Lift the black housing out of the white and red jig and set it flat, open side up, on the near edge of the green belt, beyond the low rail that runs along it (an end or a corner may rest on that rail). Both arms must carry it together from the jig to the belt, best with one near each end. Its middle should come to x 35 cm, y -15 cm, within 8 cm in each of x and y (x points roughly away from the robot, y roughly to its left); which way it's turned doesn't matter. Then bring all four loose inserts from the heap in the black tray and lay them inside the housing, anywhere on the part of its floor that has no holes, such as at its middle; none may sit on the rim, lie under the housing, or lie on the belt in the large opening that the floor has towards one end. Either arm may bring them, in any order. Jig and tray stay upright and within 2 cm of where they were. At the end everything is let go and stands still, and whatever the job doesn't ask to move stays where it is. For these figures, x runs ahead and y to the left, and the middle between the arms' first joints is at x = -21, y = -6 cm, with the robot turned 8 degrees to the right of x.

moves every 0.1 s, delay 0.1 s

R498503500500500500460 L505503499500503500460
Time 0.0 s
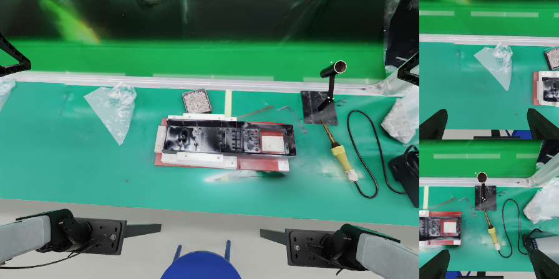C567 R583563307502588548600500496092 L407565315504588547600497498092

R496506500500500500460 L509506497500507500460
R490514501501500500460 L522513494501516500460
R484517502503500499475 L535515491504525499475
R477526500504501500488 L550520487505535498488
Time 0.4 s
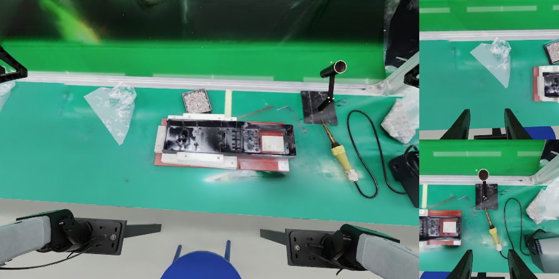C567 R580569308501588547600501497030 L411571313509589544599497487030

R474533500504502500500 L557524484505541498500
R471540499503503500500 L562528483505545497500
R471543499503504500500 L563529483505546497500
R471544500503505500500 L563529482505547497500
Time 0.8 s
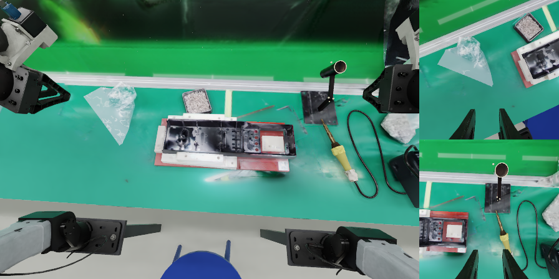C567 R569583309499586551600501500029 L429582309529588537584495446029

R472544500503506500500 L563529481505547496500
R473545501504506500500 L562529480505547496500
R475545500504507499500 L562529480505547496500
R480543500503507499500 L561532481504547496500
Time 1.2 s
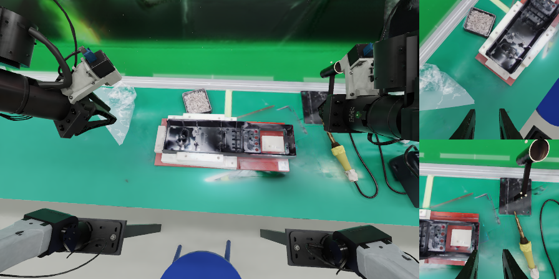C567 R557600309499584554600501501029 L449593303545586522548497412029

R485541500503506499500 L559534481503547496500
R493535501502506499500 L549536483502540496500
R497532500500505499500 L540537485502534496500
R500522501501504499500 L526533488501522496500
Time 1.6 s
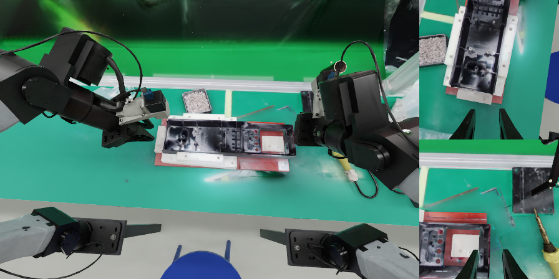C567 R553613309501583555600501497029 L465607299551586501507497400029

R500516501 L517528491501512496500
R500511501 L509519494500506497500
R500508501 L506513495499504497500
R500505501 L506508497499503497500
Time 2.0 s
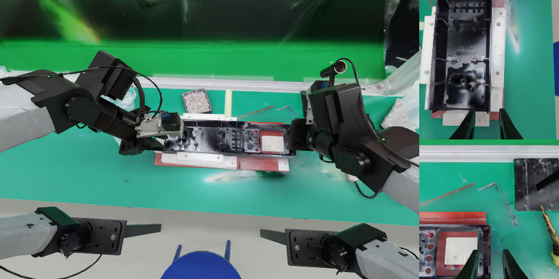C567 R553618309502583555600501495029 L468615297552585498498498400029

R500503501 L506505497499502497500
L505502498499502497500
L505500498499502498500
R500499502 L505500498499502498500
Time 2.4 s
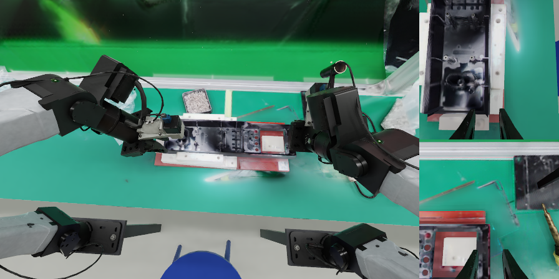C567 R553619309502583555600500495029 L468617297552585497498498400029

R500499502 L505499498500502497500
L505499498500502497500
L504499498
L503499498
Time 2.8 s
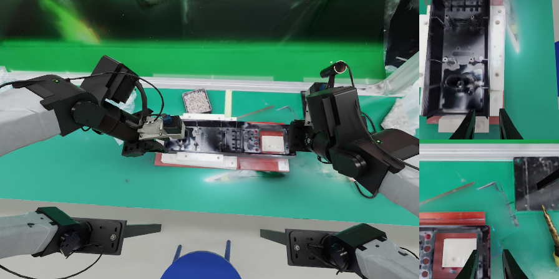C567 R553619309503583556600500495029 L469617297554584497497498400029

L502499499
hold
hold
hold
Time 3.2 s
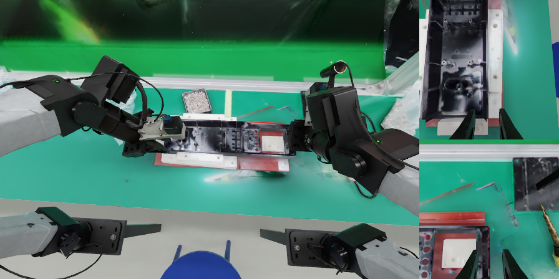C567 R553619309503583556600500495029 L470616297554584496496498400029

R499505501 L502505500
R499510502500498500500 L504510500500499501500
R500519501 L503518499
R500523500 L502523499498497502500
R501521498 L499521499498497502500
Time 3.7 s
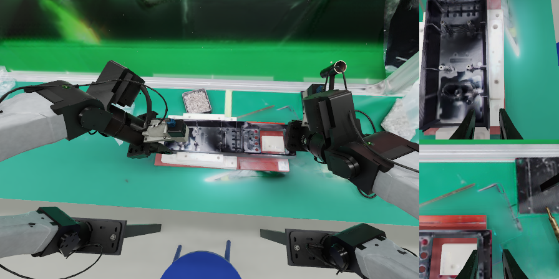C567 R552623311503582558600500495029 L472621297555583497494500400029

R501517497 L497517500498497502500
R501510498498499500494 L497511501499497502493
R500507499499499500494 L498508501499497502493
R500504500 L497505501499497502500
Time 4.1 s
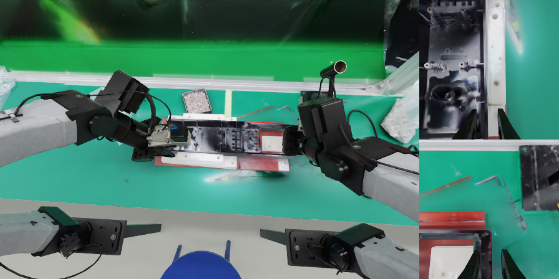C567 R553628310503582557600500495023 L472625296555583496495499400022

R500503499 L498503502499497502500
R500502499 L498502502499497501500
L498502502500497501500
L498502502500497502500
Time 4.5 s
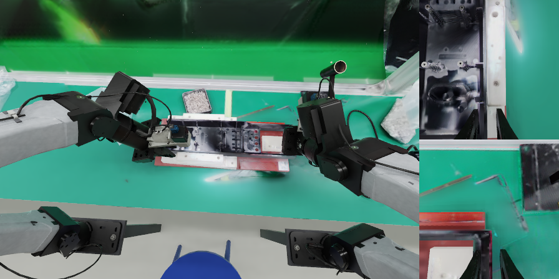C567 R553628310503582557600500495023 L472626296555583496495499400022

L497501502
L498500502
hold
hold
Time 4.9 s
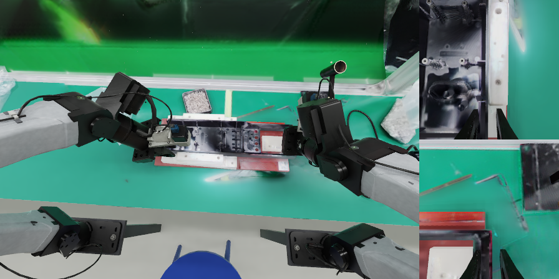C567 R553628310503583556600500495023 L471626296554584497497498400022

hold
hold
hold
hold
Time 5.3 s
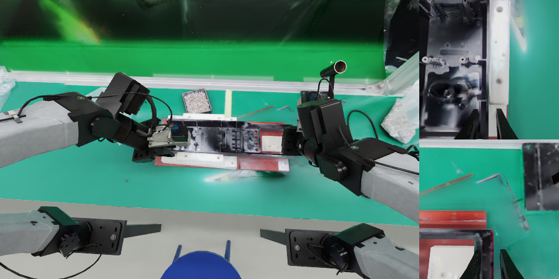C567 R552628310502583556600500496023 L471626296554584497498498400022

R501500500500500500477 L501499501500501499478
R501500500500500500477 L501499501500500499478
R500500500500500500495 L501499500500501499495
hold
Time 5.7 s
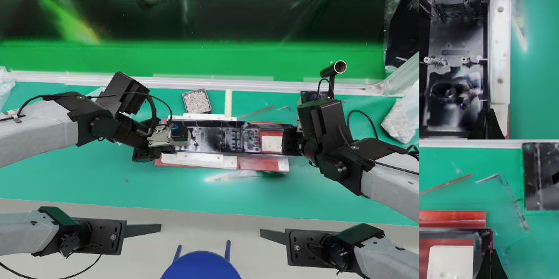C567 R552628310502583556600500496003 L471626297554584498497499400005

R498484506503499501500 L504485504502500498500
R496468512505499502500 L507471510504500496496
R495457513506499502498 L507459512505500496496
R495448515507499502498 L506452512505500495496
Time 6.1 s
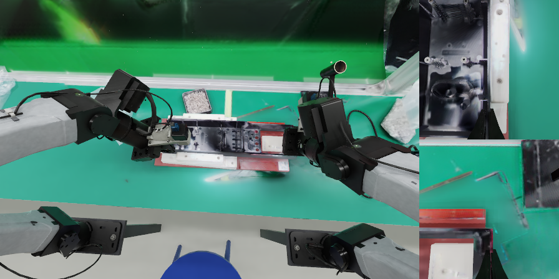C567 R553626309502584554600501495003 L471622297553585496497498400005

R491446532508499501498 L501453527506500495496
R487447547509500501498 L496455543506500495496
R482463564508500500498 L490472561505501496496
R481482569505501500498 L487490569503502496496
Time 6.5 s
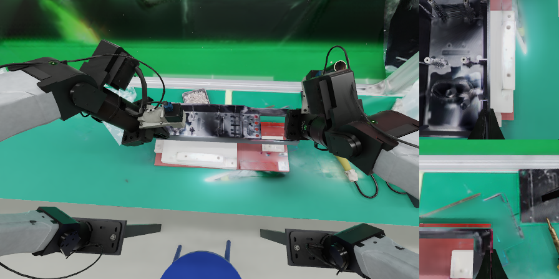C567 R550615320501583556600502496003 L468611307552585499497501400005

R480495571504501499498 L484503571501502496496
R479498571503501499498 L483505570501502496496
R480498572504501499498 L483505571501502496496
R481499573504500498498 L482506571502501497496
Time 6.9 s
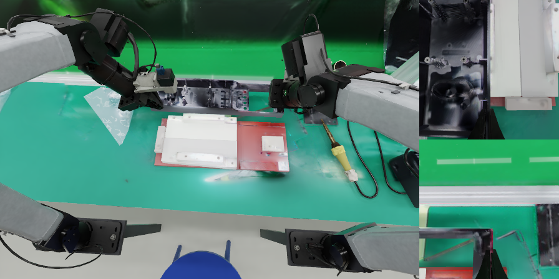C567 R543620341502584554600501494003 L461615330552585496495498400005

R481501574505500498498 L483507573503501496496
R480501575505500498498 L483508572503501496496
R482501571505499498498 L484509568502501496496
R483501566505499498498 L486509562502500496496
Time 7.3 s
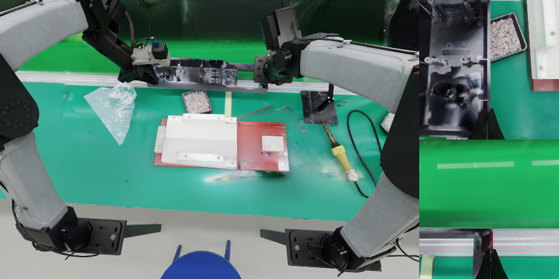C567 R536625364502584554600502493003 L454621353551586496494498400005

R487502553504499498498 L490511549503500496496
R489503544505499497498 L493512539503500495496
R493507532504499498498 L496516528502500496496
R495512526504499498498 L497520522502500496496
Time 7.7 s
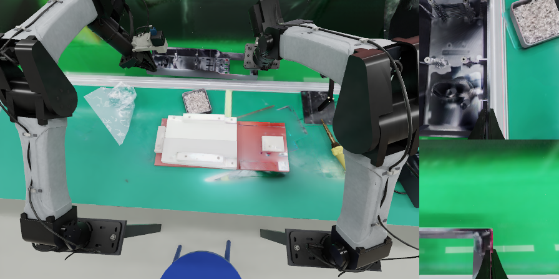C567 R533631377502584554600502493003 L451627367552586496494499400005

R496512518504499498498 L499519513502499496496
R496510514504499498498 L499516509502499496496
R497507511503499499498 L499510504501499497496
R496506507 L499507500
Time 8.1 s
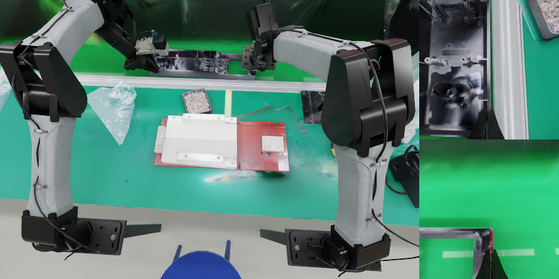C567 R532637380503583555600501493003 L450633370552585497494500400005

R498500506 L500504501499500497496
R498497506 L500501501500500497496
R498496506503499499498 L500500503501500497496
R498496506503499499498 L500499502501500497496
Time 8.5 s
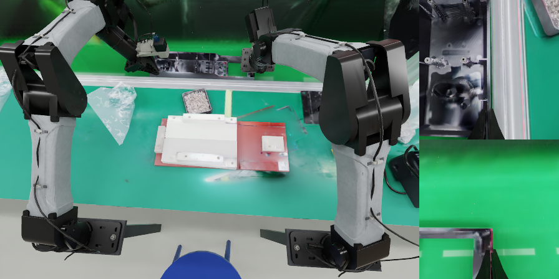C567 R532638380503583555600501494003 L450634369552585496494499400005

R498496506 L500499502500500497496
R498496505 L500500501500500497496
R498496504 L501499502500500497496
R499496504 L501499501500500497496
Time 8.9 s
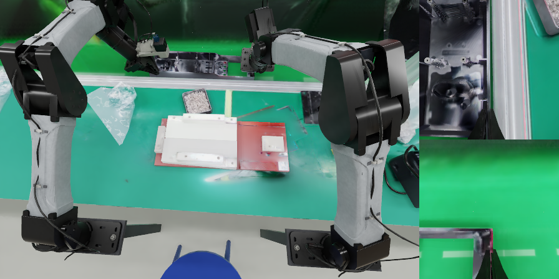C567 R532638381503583556600501494003 L450635370552585497494500400005

R499496504 L501499502500500497496
R499495504 L501498501
R499496503 L501498501
R498497502 L501497500
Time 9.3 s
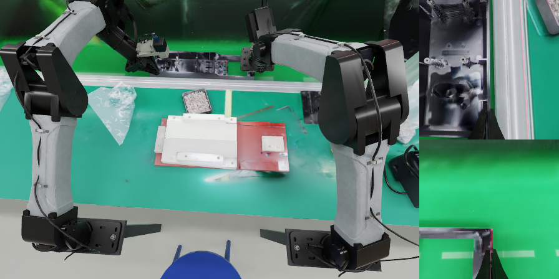C567 R532638381503582557600500494003 L450635370553584497494500400005

R499498501 L501497499
L501498499
L501498499
L501498499
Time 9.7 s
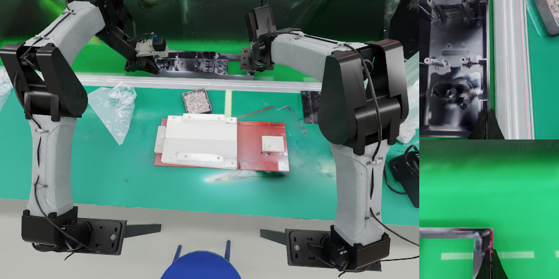C567 R532637382503582557600500494003 L450635370554584497494500400005

L501498500
L501498500
hold
hold
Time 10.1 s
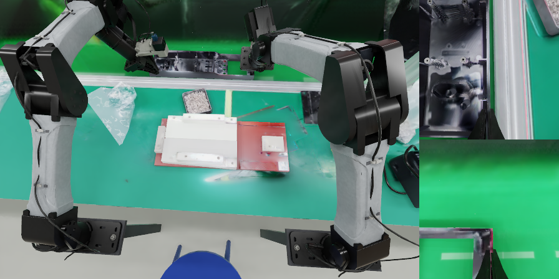C567 R532637382503582557600500494003 L450635370554584497494500400005

hold
R500499500500500500514 L502499500501500499514
R500499500500500500510 L501498500501500499510
R498481503502501501520 L501484502503500501518
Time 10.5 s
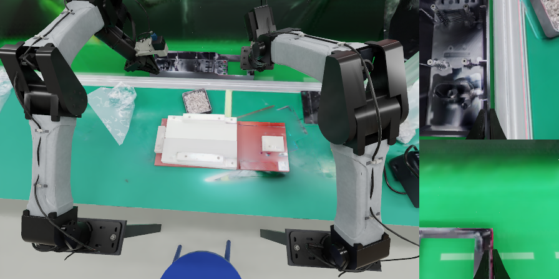C567 R532636382503581558600499496014 L451633370558581496495499400016

R498464505504502503513 L496471505506500504511
R499449503504502503507 L497457504507499505496
R501440498503502502500 L499447503508499505491
R511447477502502502500 L508460494503488510500
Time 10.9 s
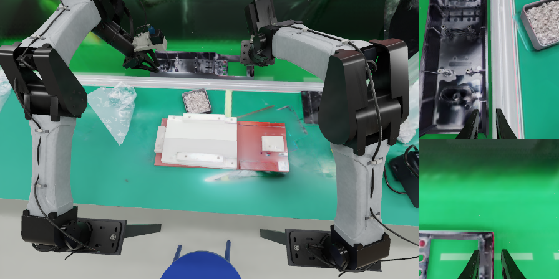C567 R532630383504582557600498496026 L452626369559580495495497400017

R521457458503502502500 L517473490500476514500
R530477441500502501500 L526488476492464519500
R533496436496502500500 L531501466485456522500
R528504447495502500500 L530506466484450523500
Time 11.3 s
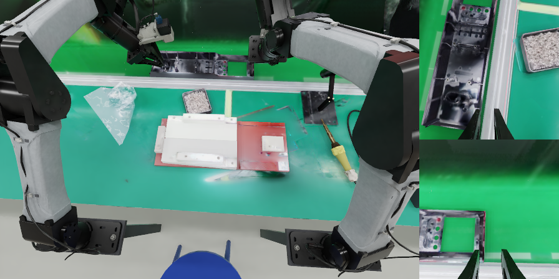C567 R536619369502580560600499497026 L462620363552585505518495402017

R525502459496502501500 L524505471486446524500
R518497472498502502500 L520499476490444525500
R514495478 L519494480493443526500
R511496483 L512494483496447525500
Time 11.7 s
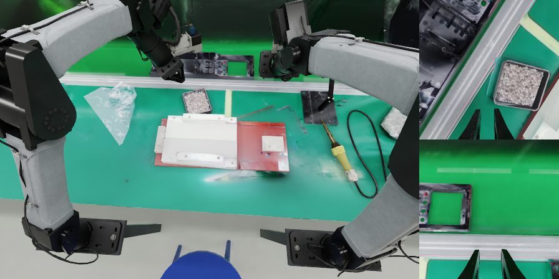C567 R542619360503581558600499497026 L476623349529596502561483422017

R510499485 L509493494501451522500
R509500487 L503503501505464517500
R508500489 L498515501505475514500
R508500490499503501500 L493520502505485512500
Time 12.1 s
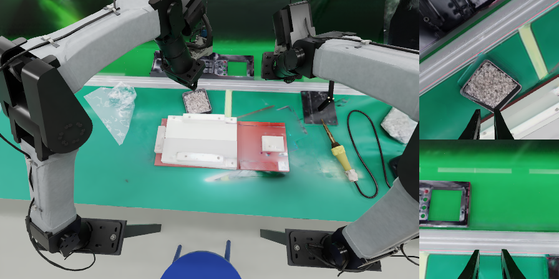C567 R542619359502581558600499497026 L483619343517598506585489448017

R508499490499503501500 L490522501505491511500
R508499490499503501500 L489519500505495510500
R506499493 L489514500505497510500
R504500495 L490507503506498509500
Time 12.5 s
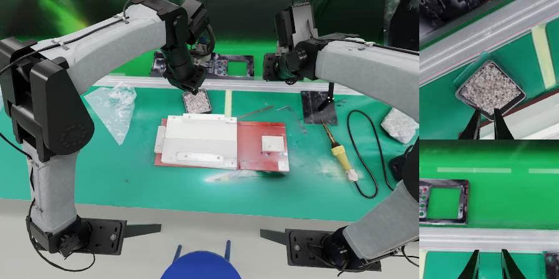C567 R543618357503581558600499496026 L482625342514599505588490454017

R502502496 L491502505507498509500
R501502497 L491502506507498508500
R501501499 L491502505507498508500
L491501505507499508500
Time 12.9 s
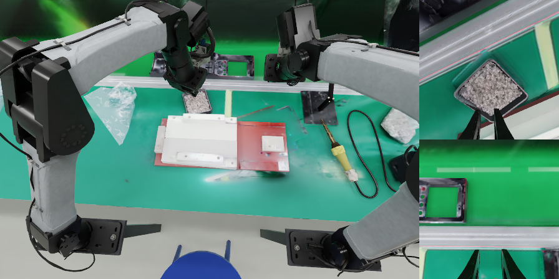C567 R544619356503582557600500495026 L482626342513599506588491454017

L491499505506499508500
L492496506506499506500
L493495507505499504500
L495495505504499503500
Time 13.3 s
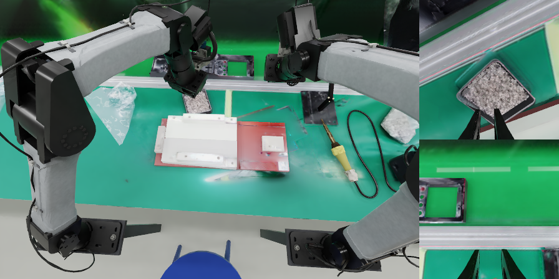C567 R544619356503582557600500495026 L481627342507599509589497454017

L497494503
L499495502
L501497500
hold
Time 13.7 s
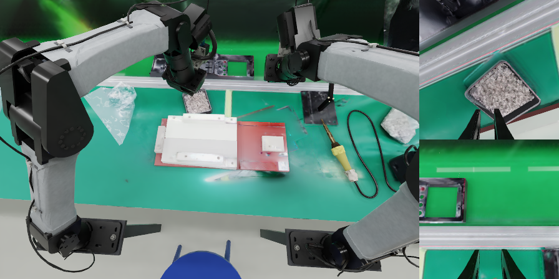C567 R544619356503582557600500495026 L480626343506599512589500455017

hold
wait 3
L502508499
L503515499
L502521498
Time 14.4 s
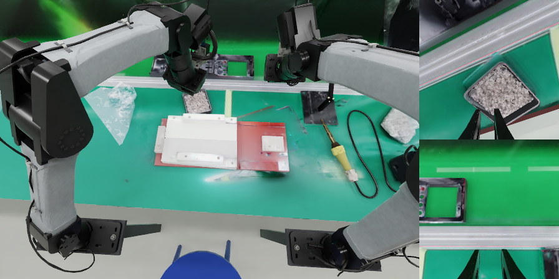C567 R544619356503582557600500495026 L481627344506599512589500455017

L501524498
L500522498
L499519497497500501500
L499515497497500501500
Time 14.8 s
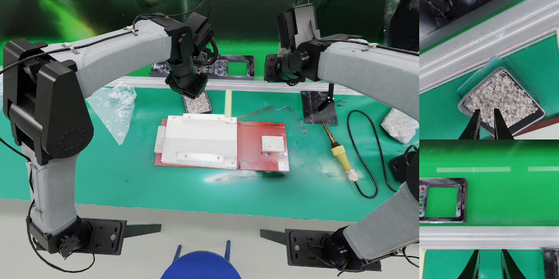C567 R544619356503582557600500495026 L481631344507599514589500455017

L499514497497500501500
L499513498497500501500
L500512498497500501500
L500512498497500501500
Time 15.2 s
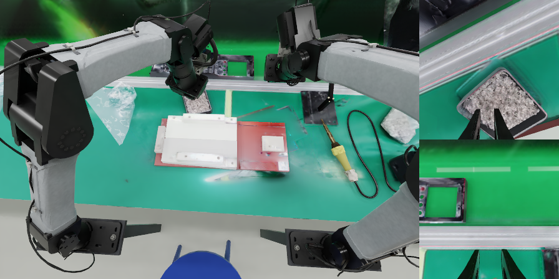C567 R544619356503582557600500495026 L481631344507599514589500455017

L500512498497500501500
L499511498497500501500
L499511498497500501500
L499509499
L500505499
L500501500
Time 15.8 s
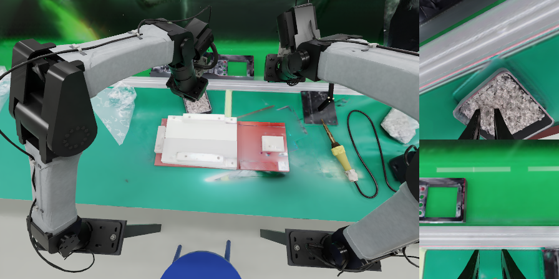C567 R544619356503582557600500495026 L481634343506599512589500455017

hold
L500501500500500500483
L500501500500500500483
hold
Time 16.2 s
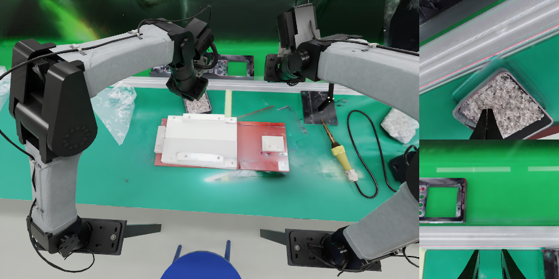C567 R544619356503582557600500495026 L481634343506599511589500455002

hold
L503486506502500499500
L506470511505500497500
L504455522508499496499
L501444531511497494499
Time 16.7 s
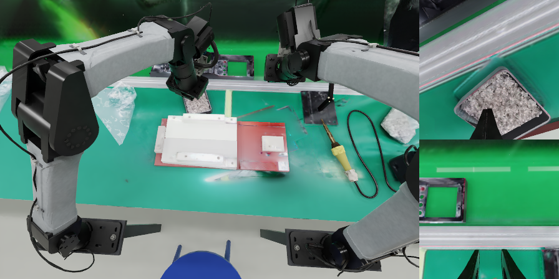C567 R544619356503582557600500495026 L482630344506599512589500455002

L495454551517493492499
L487470568522489491499
L480486576524487492499
L476496574522485494499
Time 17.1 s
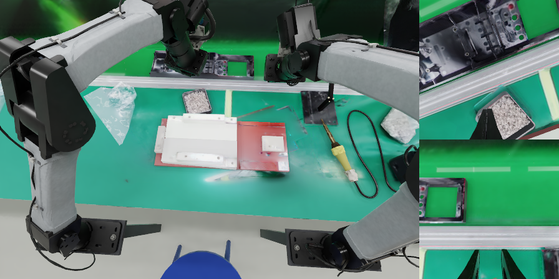C567 R544619356503582557600500495026 L482620363516593533592497462002

L477510562518487496499
L479519553515488497499
L483528533508492500499
L484539514501495503499
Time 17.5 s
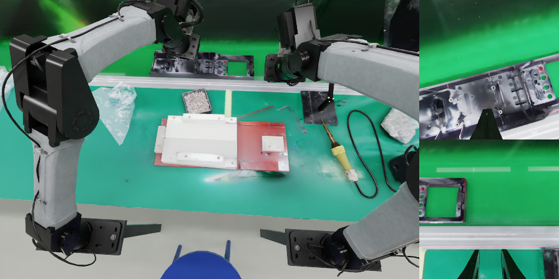C567 R544619356503582557600500495026 L478625382518583552596497472002

L487535504498497503499
L489524502499497503499
L490509504501497502499
L490501505502497501499
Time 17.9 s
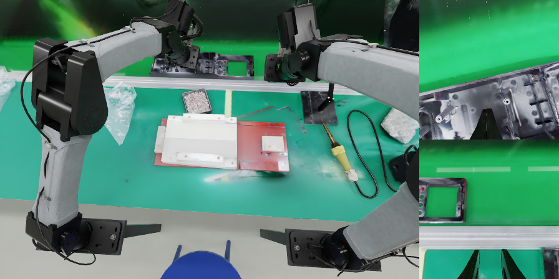C567 R544619356503582557600500495026 L477636382516585550596498473002

L490500505502498501499
L490500503501498502499
L489500503501498502499
L490500503
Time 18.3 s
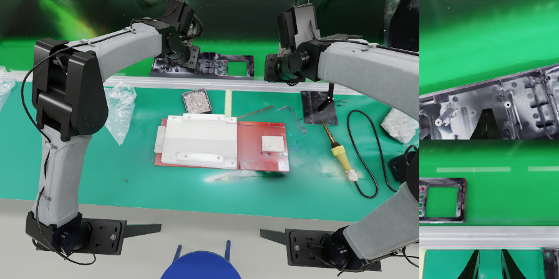C567 R544619356503582557600500495026 L477636383516585550596498473002

L490500503
L491499503
L494498502
L498497501
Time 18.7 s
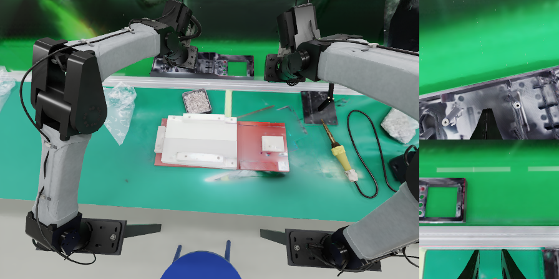C567 R544619356503582557600500495026 L475637383514585551597499475002

L500496500
L501495501
L501496501
L502495501
L501496501
L501496501
L501496501
L501496500
L501496501
L501497500501500499514
L501497500500500499510
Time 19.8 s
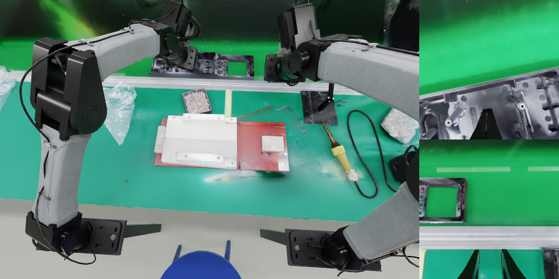C567 R544619356503582557600500495026 L474637384513585551597500475005

L503475504503500498505
L505452508506500497500
L507437504506500497506
L509423501506501496506
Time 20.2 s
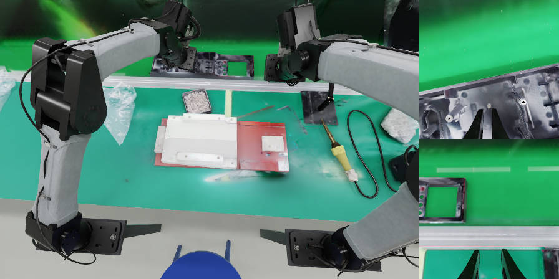C567 R544619356503582557600500495026 L474634382512586549597500475014

L518439475497505500500
L527462452488509504500
L536486435481513506500
L542498429479515506500
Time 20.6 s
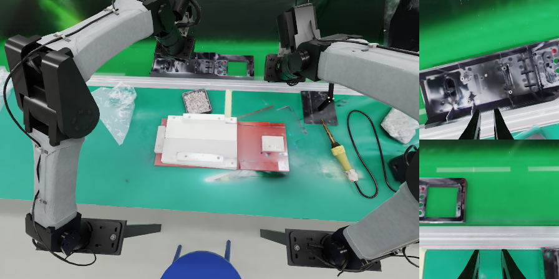C567 R544619356503582557600500495026 L476623368508594534595503469017

L539500435481513504500
L535503443483512503500
L525509461490507500500
L519516476495503499500
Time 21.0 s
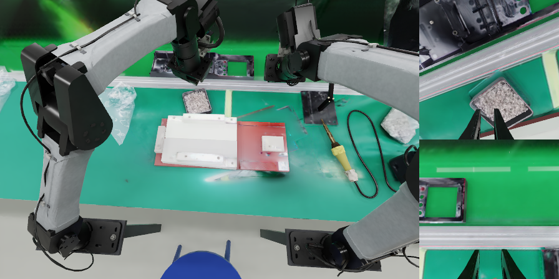C567 R544619356503582557600500495026 L486622348505599514590502455017

L509518484496501499500
L505509488
L505500493
L505495495
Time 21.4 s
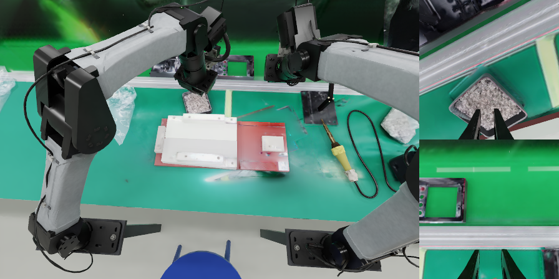C567 R544619356503582557600500495026 L487629344503599510589502454017

L506493497501499497500
L506492497501499497500
L505492497
L505493497
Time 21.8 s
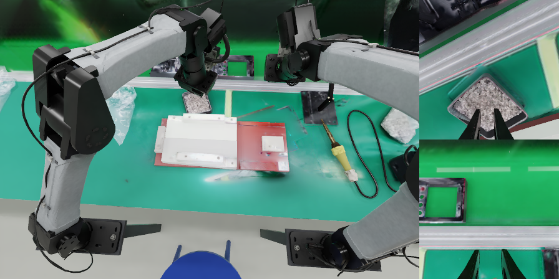C567 R544619356503582557600500495026 L487628344504599511589501454017

L504496497
L503499497
L501501498
hold
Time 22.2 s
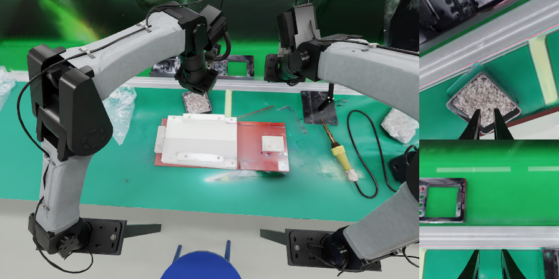C567 R544619356503582557600500495026 L488627343506599511589500455017

hold
hold
L500506500
L501512500
L500517499
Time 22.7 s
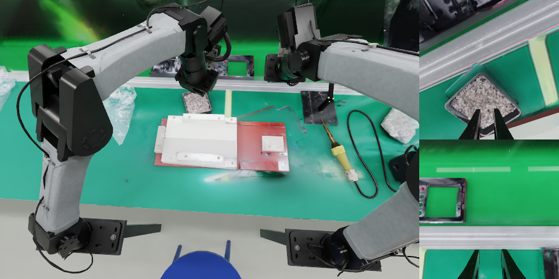C567 R544619356503582557600500495026 L488628344506599512589500455017

L500519499
L499516498
L499513498
L499509499
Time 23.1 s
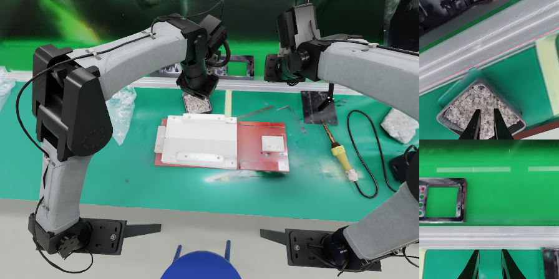C567 R544619356503582557600500495026 L488633343506599512589500455017

L500506499
L500504500
L500504500
L500504500
L500504500
L500504500
L500504500
L500504500
L500504500
L500504500
L500504500
L500504500
L499505500499500501494
L499507499499500501494
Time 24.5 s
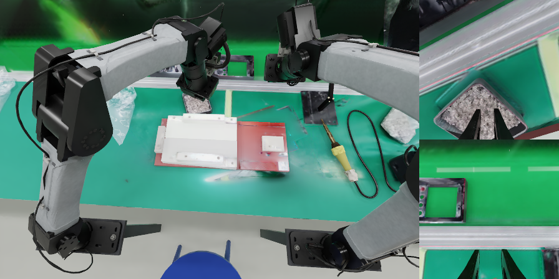C567 R544619356503582557600500495026 L488633343506599512589500455014

L499507499
L499506499
L499505499
L499505499
L499505499
L499505499
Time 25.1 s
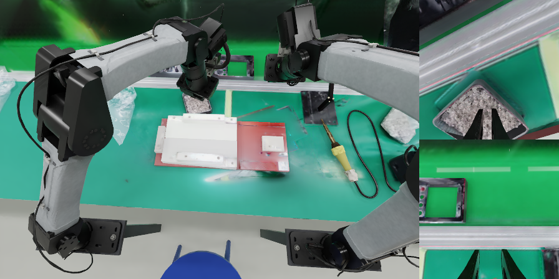C567 R544619356503582557600500495026 L488634343506599511589500455011

L499504499
L499503499
L499503499
L499503499
L499503499
L499503499
L499503499
L499503499
L499503499
L499503499
L499503499
L499503499500500500489
L499503499500500500489
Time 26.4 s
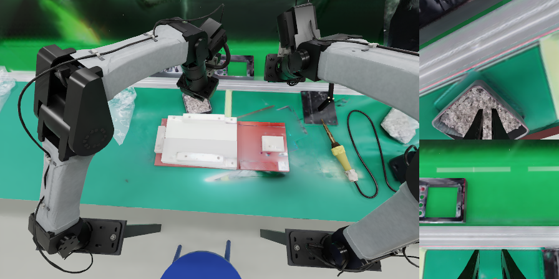C567 R544619356503582557600500495026 L488634344506599512589500455002

L499503498
L499503498
L502487503501500498500
L505471507504500496499
L501456516506499496499
L499440525508498495499
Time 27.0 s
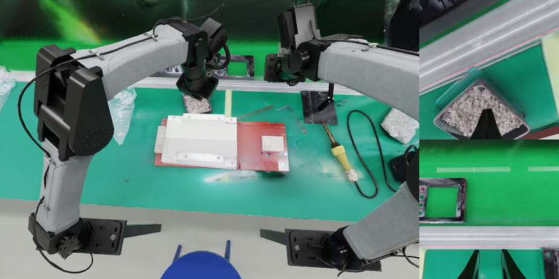C567 R544619356503582557600500495026 L488632343504599510589501455002

L493443549518495491499
L482456569525491488499
L468471575525489489499
L459478570523488493499
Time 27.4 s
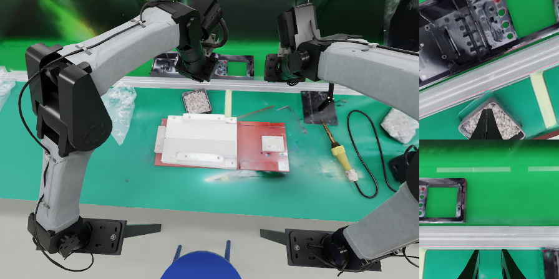C567 R544619356503582557600500495026 L486626361514594529592498462002

L464484561522490494499
L469492553520491495499
L476506532511495499499
L481515519505497501499
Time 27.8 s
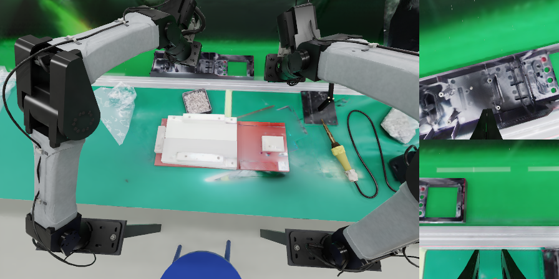C567 R544619356503582557600500495026 L478628379517585549596497471002

L487516510
L490511507
L491498508
L492488510504499500499
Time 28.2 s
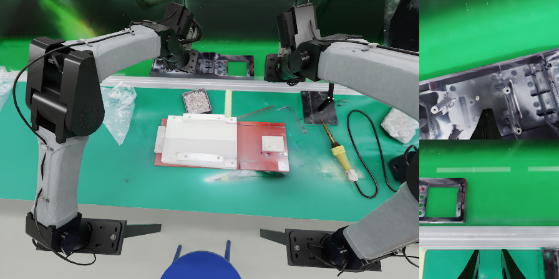C567 R544619356503582557600500495026 L476638379516587547596498471002

L492485509504499500499
L492485509504499500499
L492485509504499500499
L492485509504499500499
L492485508504499500499
L494486508504499500499
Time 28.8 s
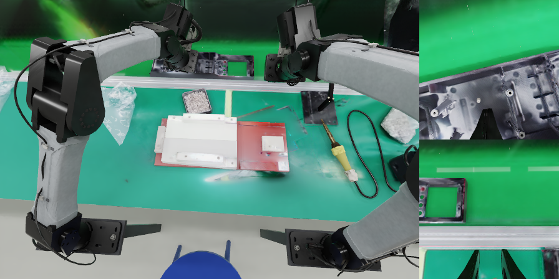C567 R544619356503582557600500495026 L475638380516586548596498472002

L496486505503500500499
L499487503
L501487503
L501487502
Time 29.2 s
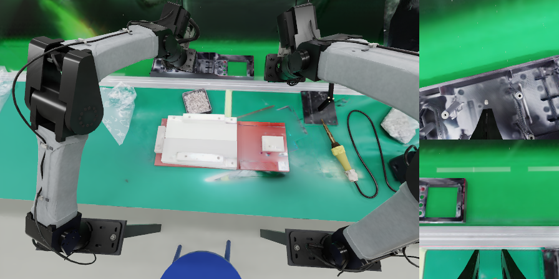C567 R544619356503582557600500495026 L474638381515586549596499472002

L501488502
L501488502
L501489502
L501491502
L501495501
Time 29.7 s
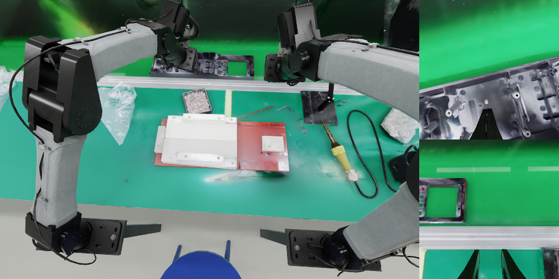C567 R544619356503582557600500495026 L474635381515585550596499472002

hold
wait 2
L500500501500500500514
L501500501500500500510
L503479505503500499505
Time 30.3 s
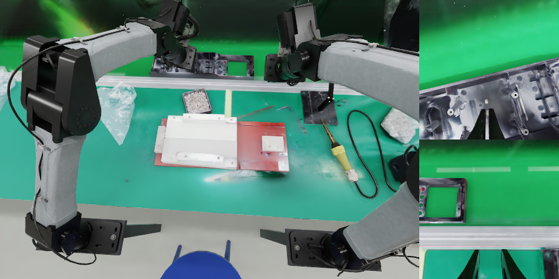C567 R544619356503582557600500495026 L474635381515585550596499472013

L505458510507500497500
L506447506507500497500
L505444499505500498500
L508464474495503502506
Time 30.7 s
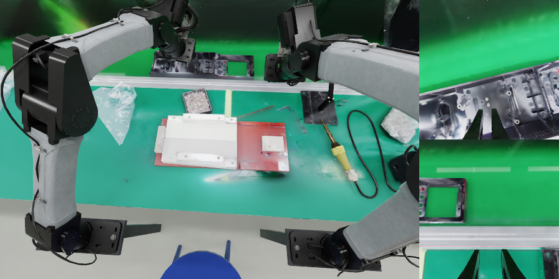C567 R544619356503582557600500495026 L474623382516584552596499472011

L513486453487506505506
L518506438481509507500
L525514431480511507500
L525512428480511507500
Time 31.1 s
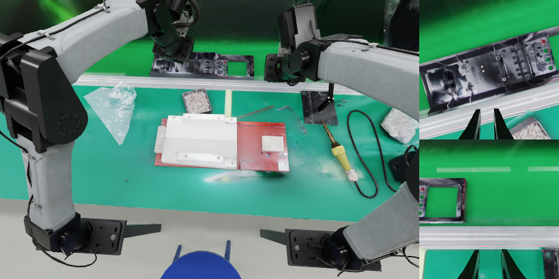C567 R544619356503582557600500495026 L476619364510593535594502466017

L522509426479510507500
L519512436483508505500
L518517445486506502500
L511522460490503501500
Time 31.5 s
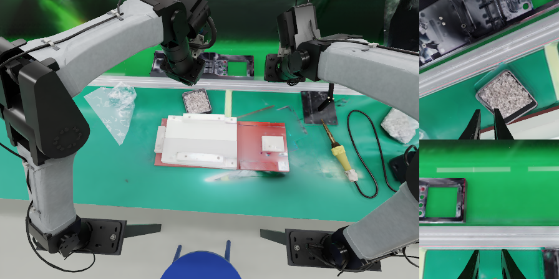C567 R544619356503582557600500495026 L481620345506598517589502455017

L506524470493501501500
L504520480495499500500
L505514485497499499500
L505509488
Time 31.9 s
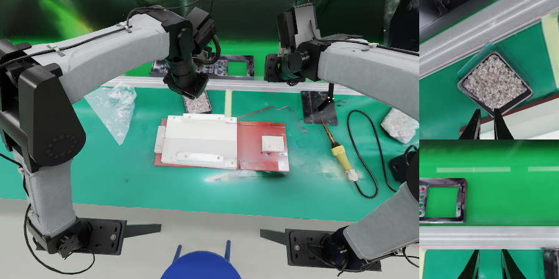C567 R544619356503582557600500495026 L481625339505599513589502455017

L506507489
L506507490497500499500
L506508490497500500500
L506509491497500500500
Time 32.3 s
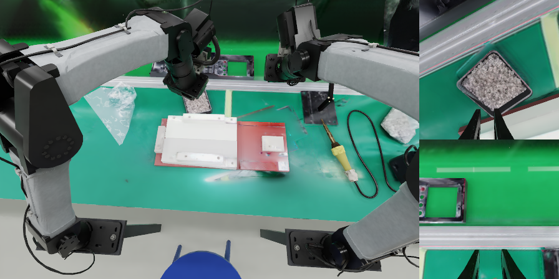C567 R544619356503582557600500495026 L481625339505599514589502455017

L505509491497500500500
L504508492497500500500
L502508494
L501506497
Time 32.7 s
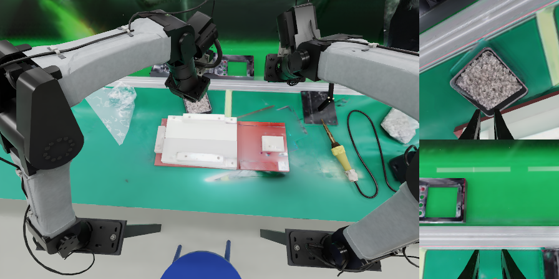C567 R544619356503582557600500495026 L483626337506599512589500455017

L500505499
L500503500
L500503500
L499503500
L500503500
L499503500
L499503500
L499503500
L499503500
L499503500
L499503500
L500509500
L500515500
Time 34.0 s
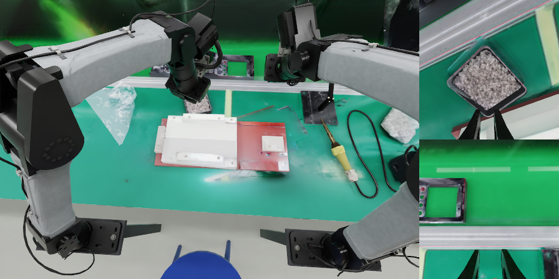C567 R544619356503582557600500495026 L483626337506599512589500455017

L499521499
L498523498
L498518498
L499513499
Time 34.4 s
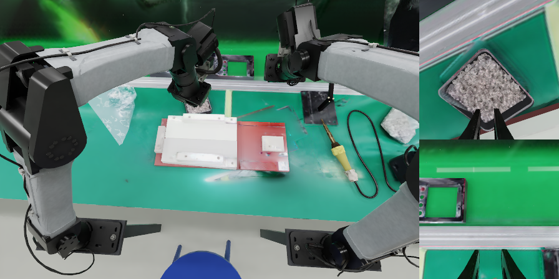C567 R544619356503582557600500495026 L483633337506599512589500455017

L499507500
L500504500
L499503499
L499502500
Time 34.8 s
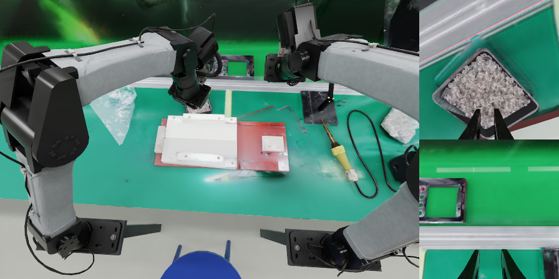C567 R544619356503582557600500495026 L483634337506599512589500455017

L499502500
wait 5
L500501500500500500483
L500501500500500500483
hold
hold
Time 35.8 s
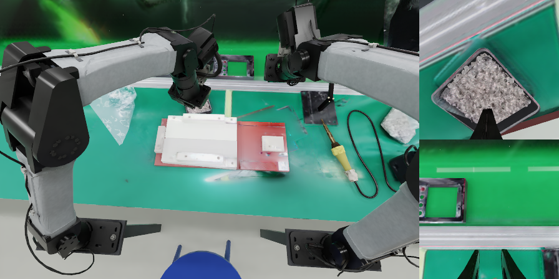C567 R544619356503582557600500495026 L483634337506599512589500455002

L503485505502500498500
L507469511504500496500
L504453521507499495499
L503441534511498494499
L494451554517494492499
L486465573522491490499
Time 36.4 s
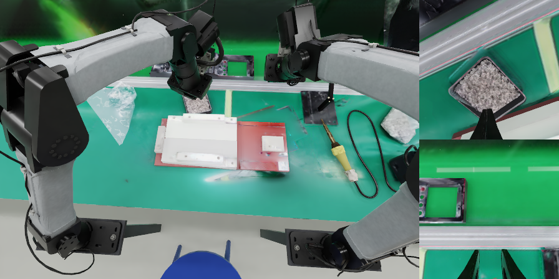C567 R544619356503582557600500495026 L485623344510598518590499456002

L478482579523489491499
L474491579522488494499
L477504568519489496499
L480512561517491496499
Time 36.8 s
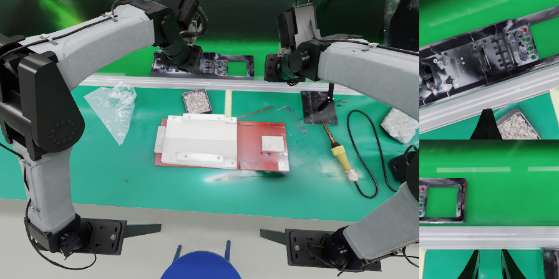C567 R544619356503582557600500495026 L479623369517589543595498468002

L484522540510494499499
L485532521503496502499
L489530509500498503499
L491522504
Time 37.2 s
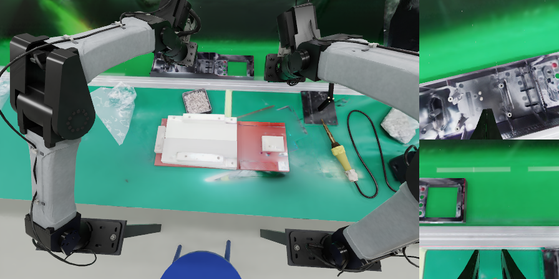C567 R544619356503582557600500495026 L476632379516585550596498472002

L492509504
L492501505
L492498505
L492499504
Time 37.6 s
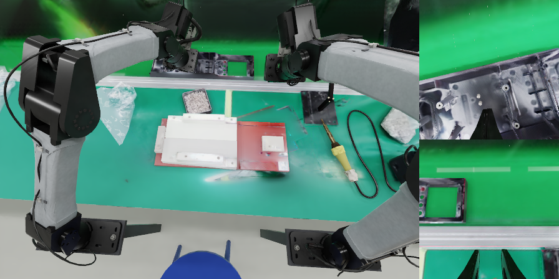C567 R544619356503582557600500495026 L476635379516585550596498472002

L492499504
L492498504
L492498504
L493498504
L495498502
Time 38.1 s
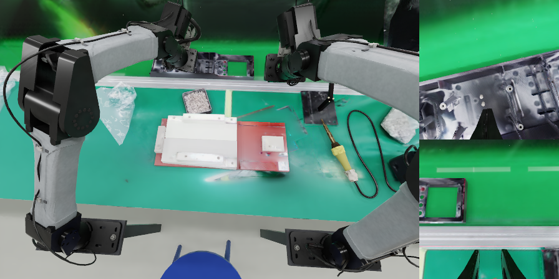C567 R544619356503582557600500495026 L475636380515585551596499473002

L498498501
hold
L501498500
L501498500
L501498500
L501498500
L501498500
hold
L501498500
L501498500
L501499500500500499514
L501499500500500499510
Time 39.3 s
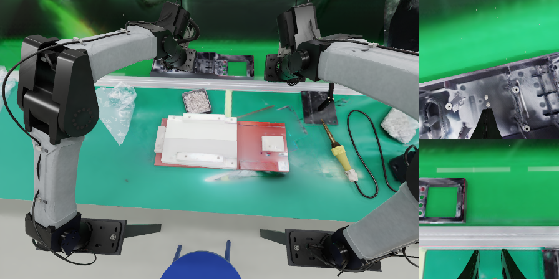C567 R544619356503582557600500495026 L474636380514585551596500473005

L503478505503500498505
L505457509506500496500
L505445506506500497500
L506432504506500496500
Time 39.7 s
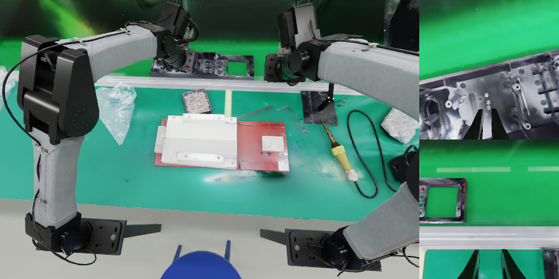C567 R544619356503582557600500495026 L474635379513586549596500473011

L514438484500503499506
L521450465493507501506
L529467449488509503500
L537479441486511504500
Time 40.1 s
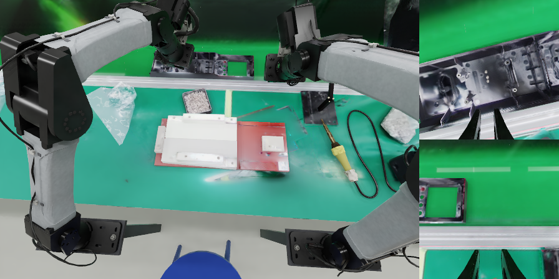C567 R544619356503582557600500495026 L474627367509593536595503469017

L538480440486511503500
L538475442487509502500
L533478453490507499500
L529486461493505497500
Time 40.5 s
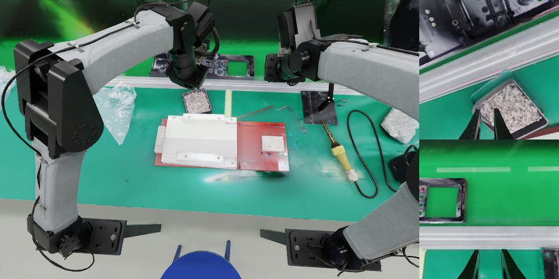C567 R544619356503582557600500495026 L483627345502599514590504456017

L520493473497502496500
L512497479499499497500
L508495487500498497500
L507490492501498496500
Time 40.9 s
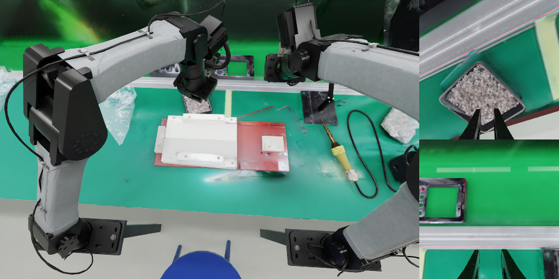C567 R544619356503582557600500495026 L486631338502600509589503454017

L508486496502499496500
L507484496502499496500
L507483497502499496500
L508483497502500496500
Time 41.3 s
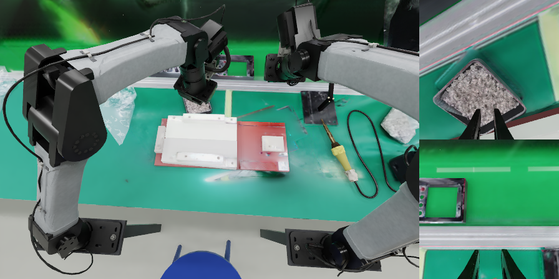C567 R544619356503582557600500495026 L486631338502600509589502455017

L508483497502500496500
L508484497502500496500
L507486497502500497500
L504492498
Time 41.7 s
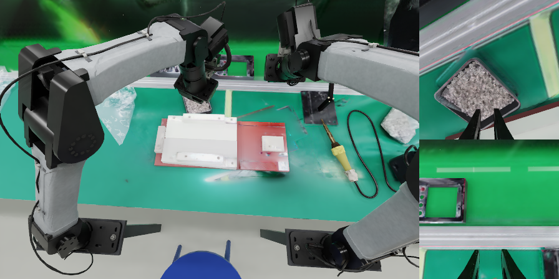C567 R544619356503582557600500495026 L488627338505599511589501454017

L501498499
hold
L499502500
L499502500
L499502500
L499502500
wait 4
L499508500
L499514499
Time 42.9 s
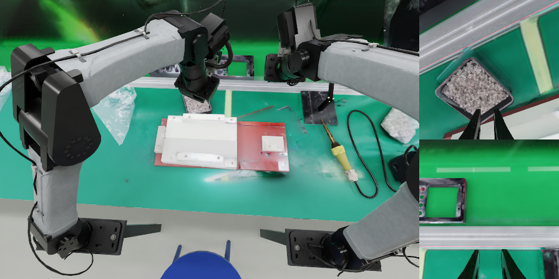C567 R544619356503582557600500495026 L488627337506599512589500454017

L499519499
L499521499
L499517500
L499515499
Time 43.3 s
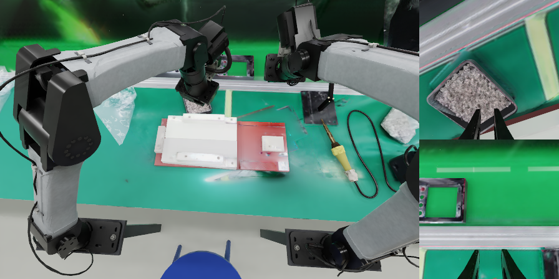C567 R544619356503582557600500495026 L488631337506599512589500454017

L499512499
L499510499
L499508500
L500507500
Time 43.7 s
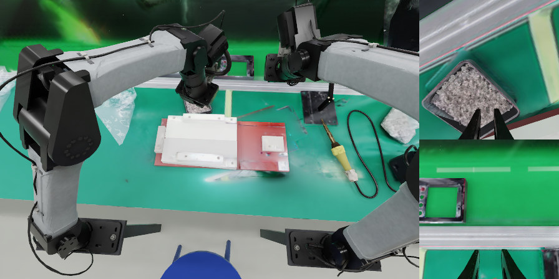C567 R544619356503582557600500495026 L488632337506599512589500454017

L500507500
L500507500
L500507500
L500507500
L499507499
L500506499
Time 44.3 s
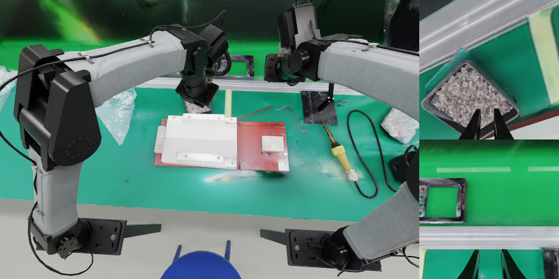C567 R544619356503582557600500495026 L488633337506599512589500454017

L500504500
hold
hold
hold
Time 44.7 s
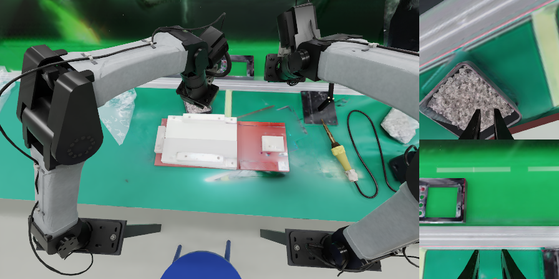C567 R544619356503582557600500495026 L488634337505599512589500454017

L500501500499500500483
L500501500499500500483
hold
hold
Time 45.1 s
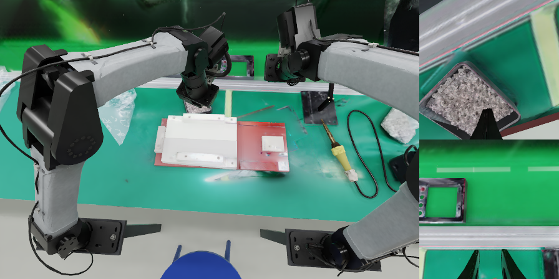C567 R544619356503582557600500495026 L488634337506599511589500454002

L503485505502500498500
L506469510505500496500
L502454521508499495499
L498442531511497494499
L487450552517494491499
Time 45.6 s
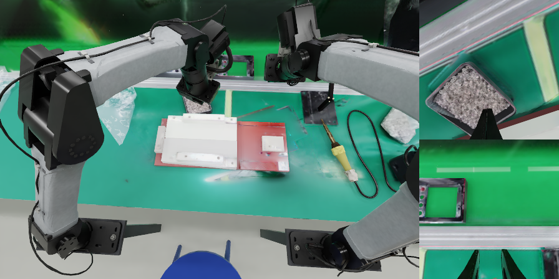C567 R544619356503582557600500495026 L490627340507599513589499455002

L476462570523491490499
L467475576524489491499
L461483571523489494499
L464499558519490496499
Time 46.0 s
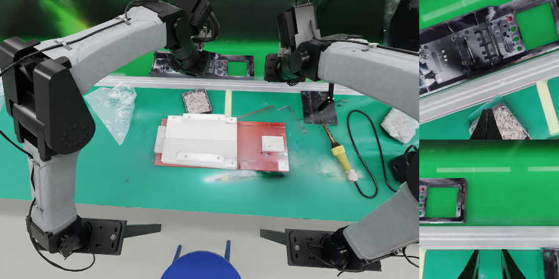C567 R544619356503582557600500495026 L483621365517590539594497466002

L467513548515492498499
L475528529507495501499
L480542513500498504499
L487536503498500504499
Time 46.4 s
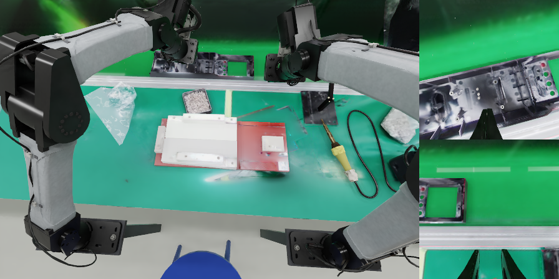C567 R544619356503582557600500495026 L476629378517584551596497473002

L491522502
L492506503
L492498504
L492497503
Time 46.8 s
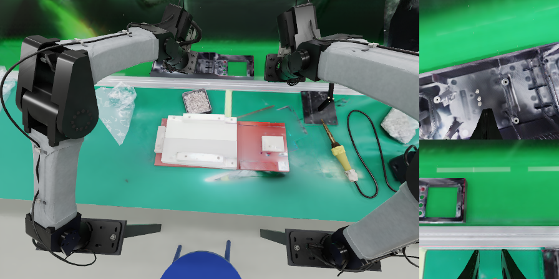C567 R544619356503582557600500495026 L476636377516585549596498472002

L492497503
L492496503
L492496503
L492496503
L492496503
L493496502
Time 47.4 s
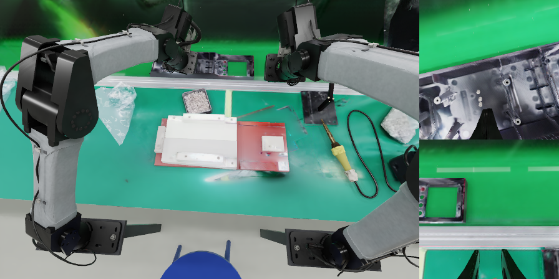C567 R544619356503582557600500495026 L475637378516586549596499472002

L496495502
L499493502
L500493502
L500493501
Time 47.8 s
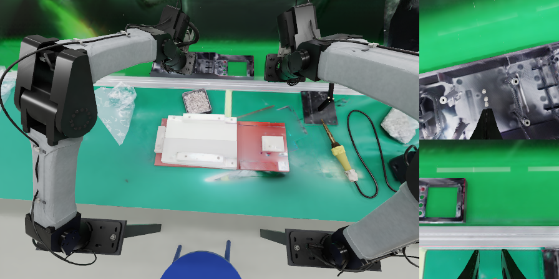C567 R544619356503582557600500495026 L474637378515586549596499472002

L500493501
L500493501
L501493501
L501493501
L501493501
L501494501
L501494501501499499514
L501495501501499499510
L503477505504500498505
L505459510507500497500
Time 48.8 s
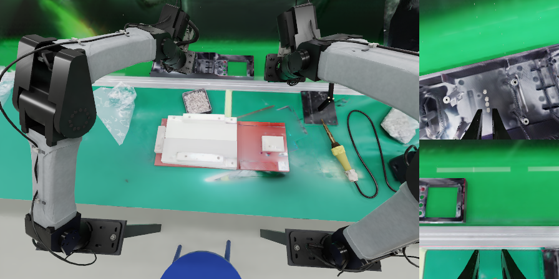C567 R544619356503582557600500495026 L474635378515585551596500472012

L504450507506500497500
L503447503504500498500
L500458488502500499500
L498471473501500499500
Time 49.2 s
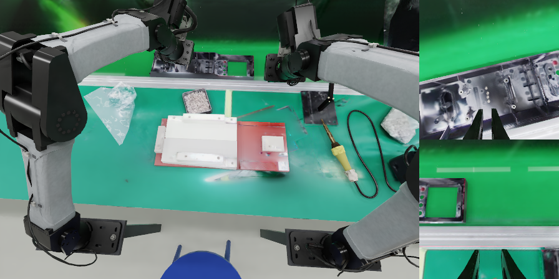C567 R544619356503582557600500495026 L474622378516583553596499472011

L496491463498500501500
L496509462496500502500
L501515472496500501500
L503514481496500501500
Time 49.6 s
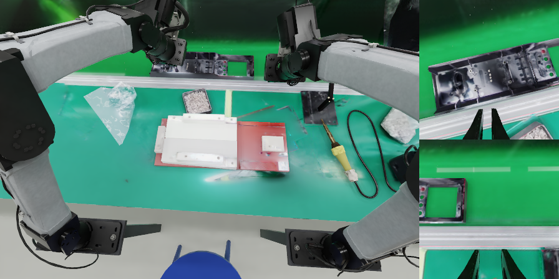C567 R544619356503582557600500495026 L470618367515584552596500472011

L505507491
L505503495
L506502496
L506503496
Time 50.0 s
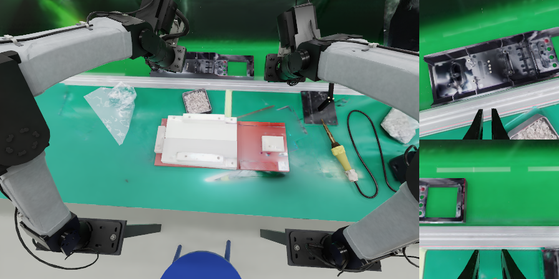C567 R544619356503582557600500495026 L469619365514584552596500473011

L507504496
L506504496
L505504497
L503504498
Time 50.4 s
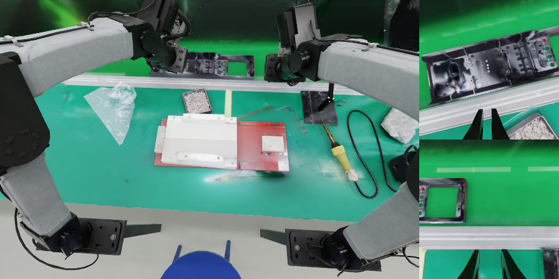C567 R544619356503582557600500495026 L471619365515585551596500472011

L501503500
L501503500
L500503500
L500503500
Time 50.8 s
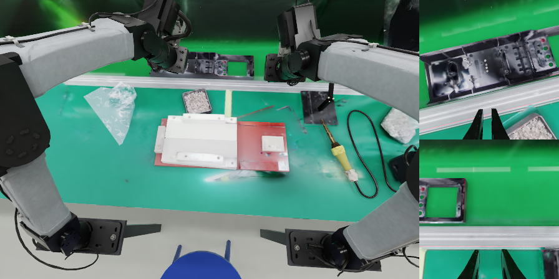C567 R544619356503582557600500495026 L471619365515585551596500473011

L500503500
L500503500
L500503500
L500503500
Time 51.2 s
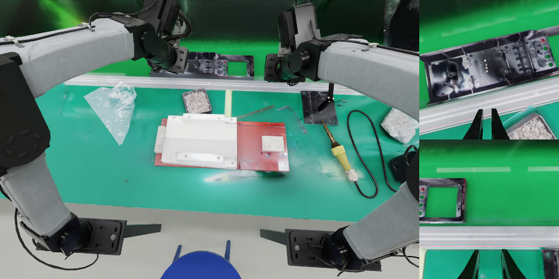C567 R544619356503582557600500495026 L471619365515585551596500473011

L500503500
L500503500
L500503500
L500503500
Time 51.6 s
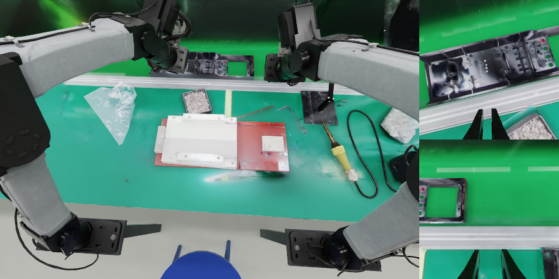C567 R544619356503582557600500495026 L471619365515584551596500473011

L500503500
L500503500
L500502500
L500503500
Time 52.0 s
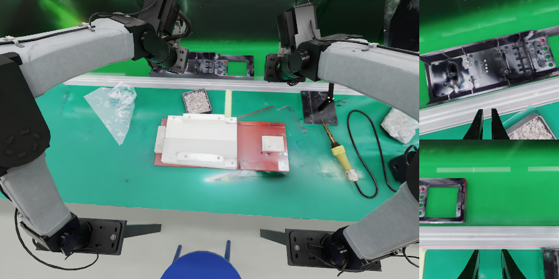C567 R544619356503582557600500495026 L471619365515584551596500473011

L500502500
L500502500
L500502500
L500502500
done
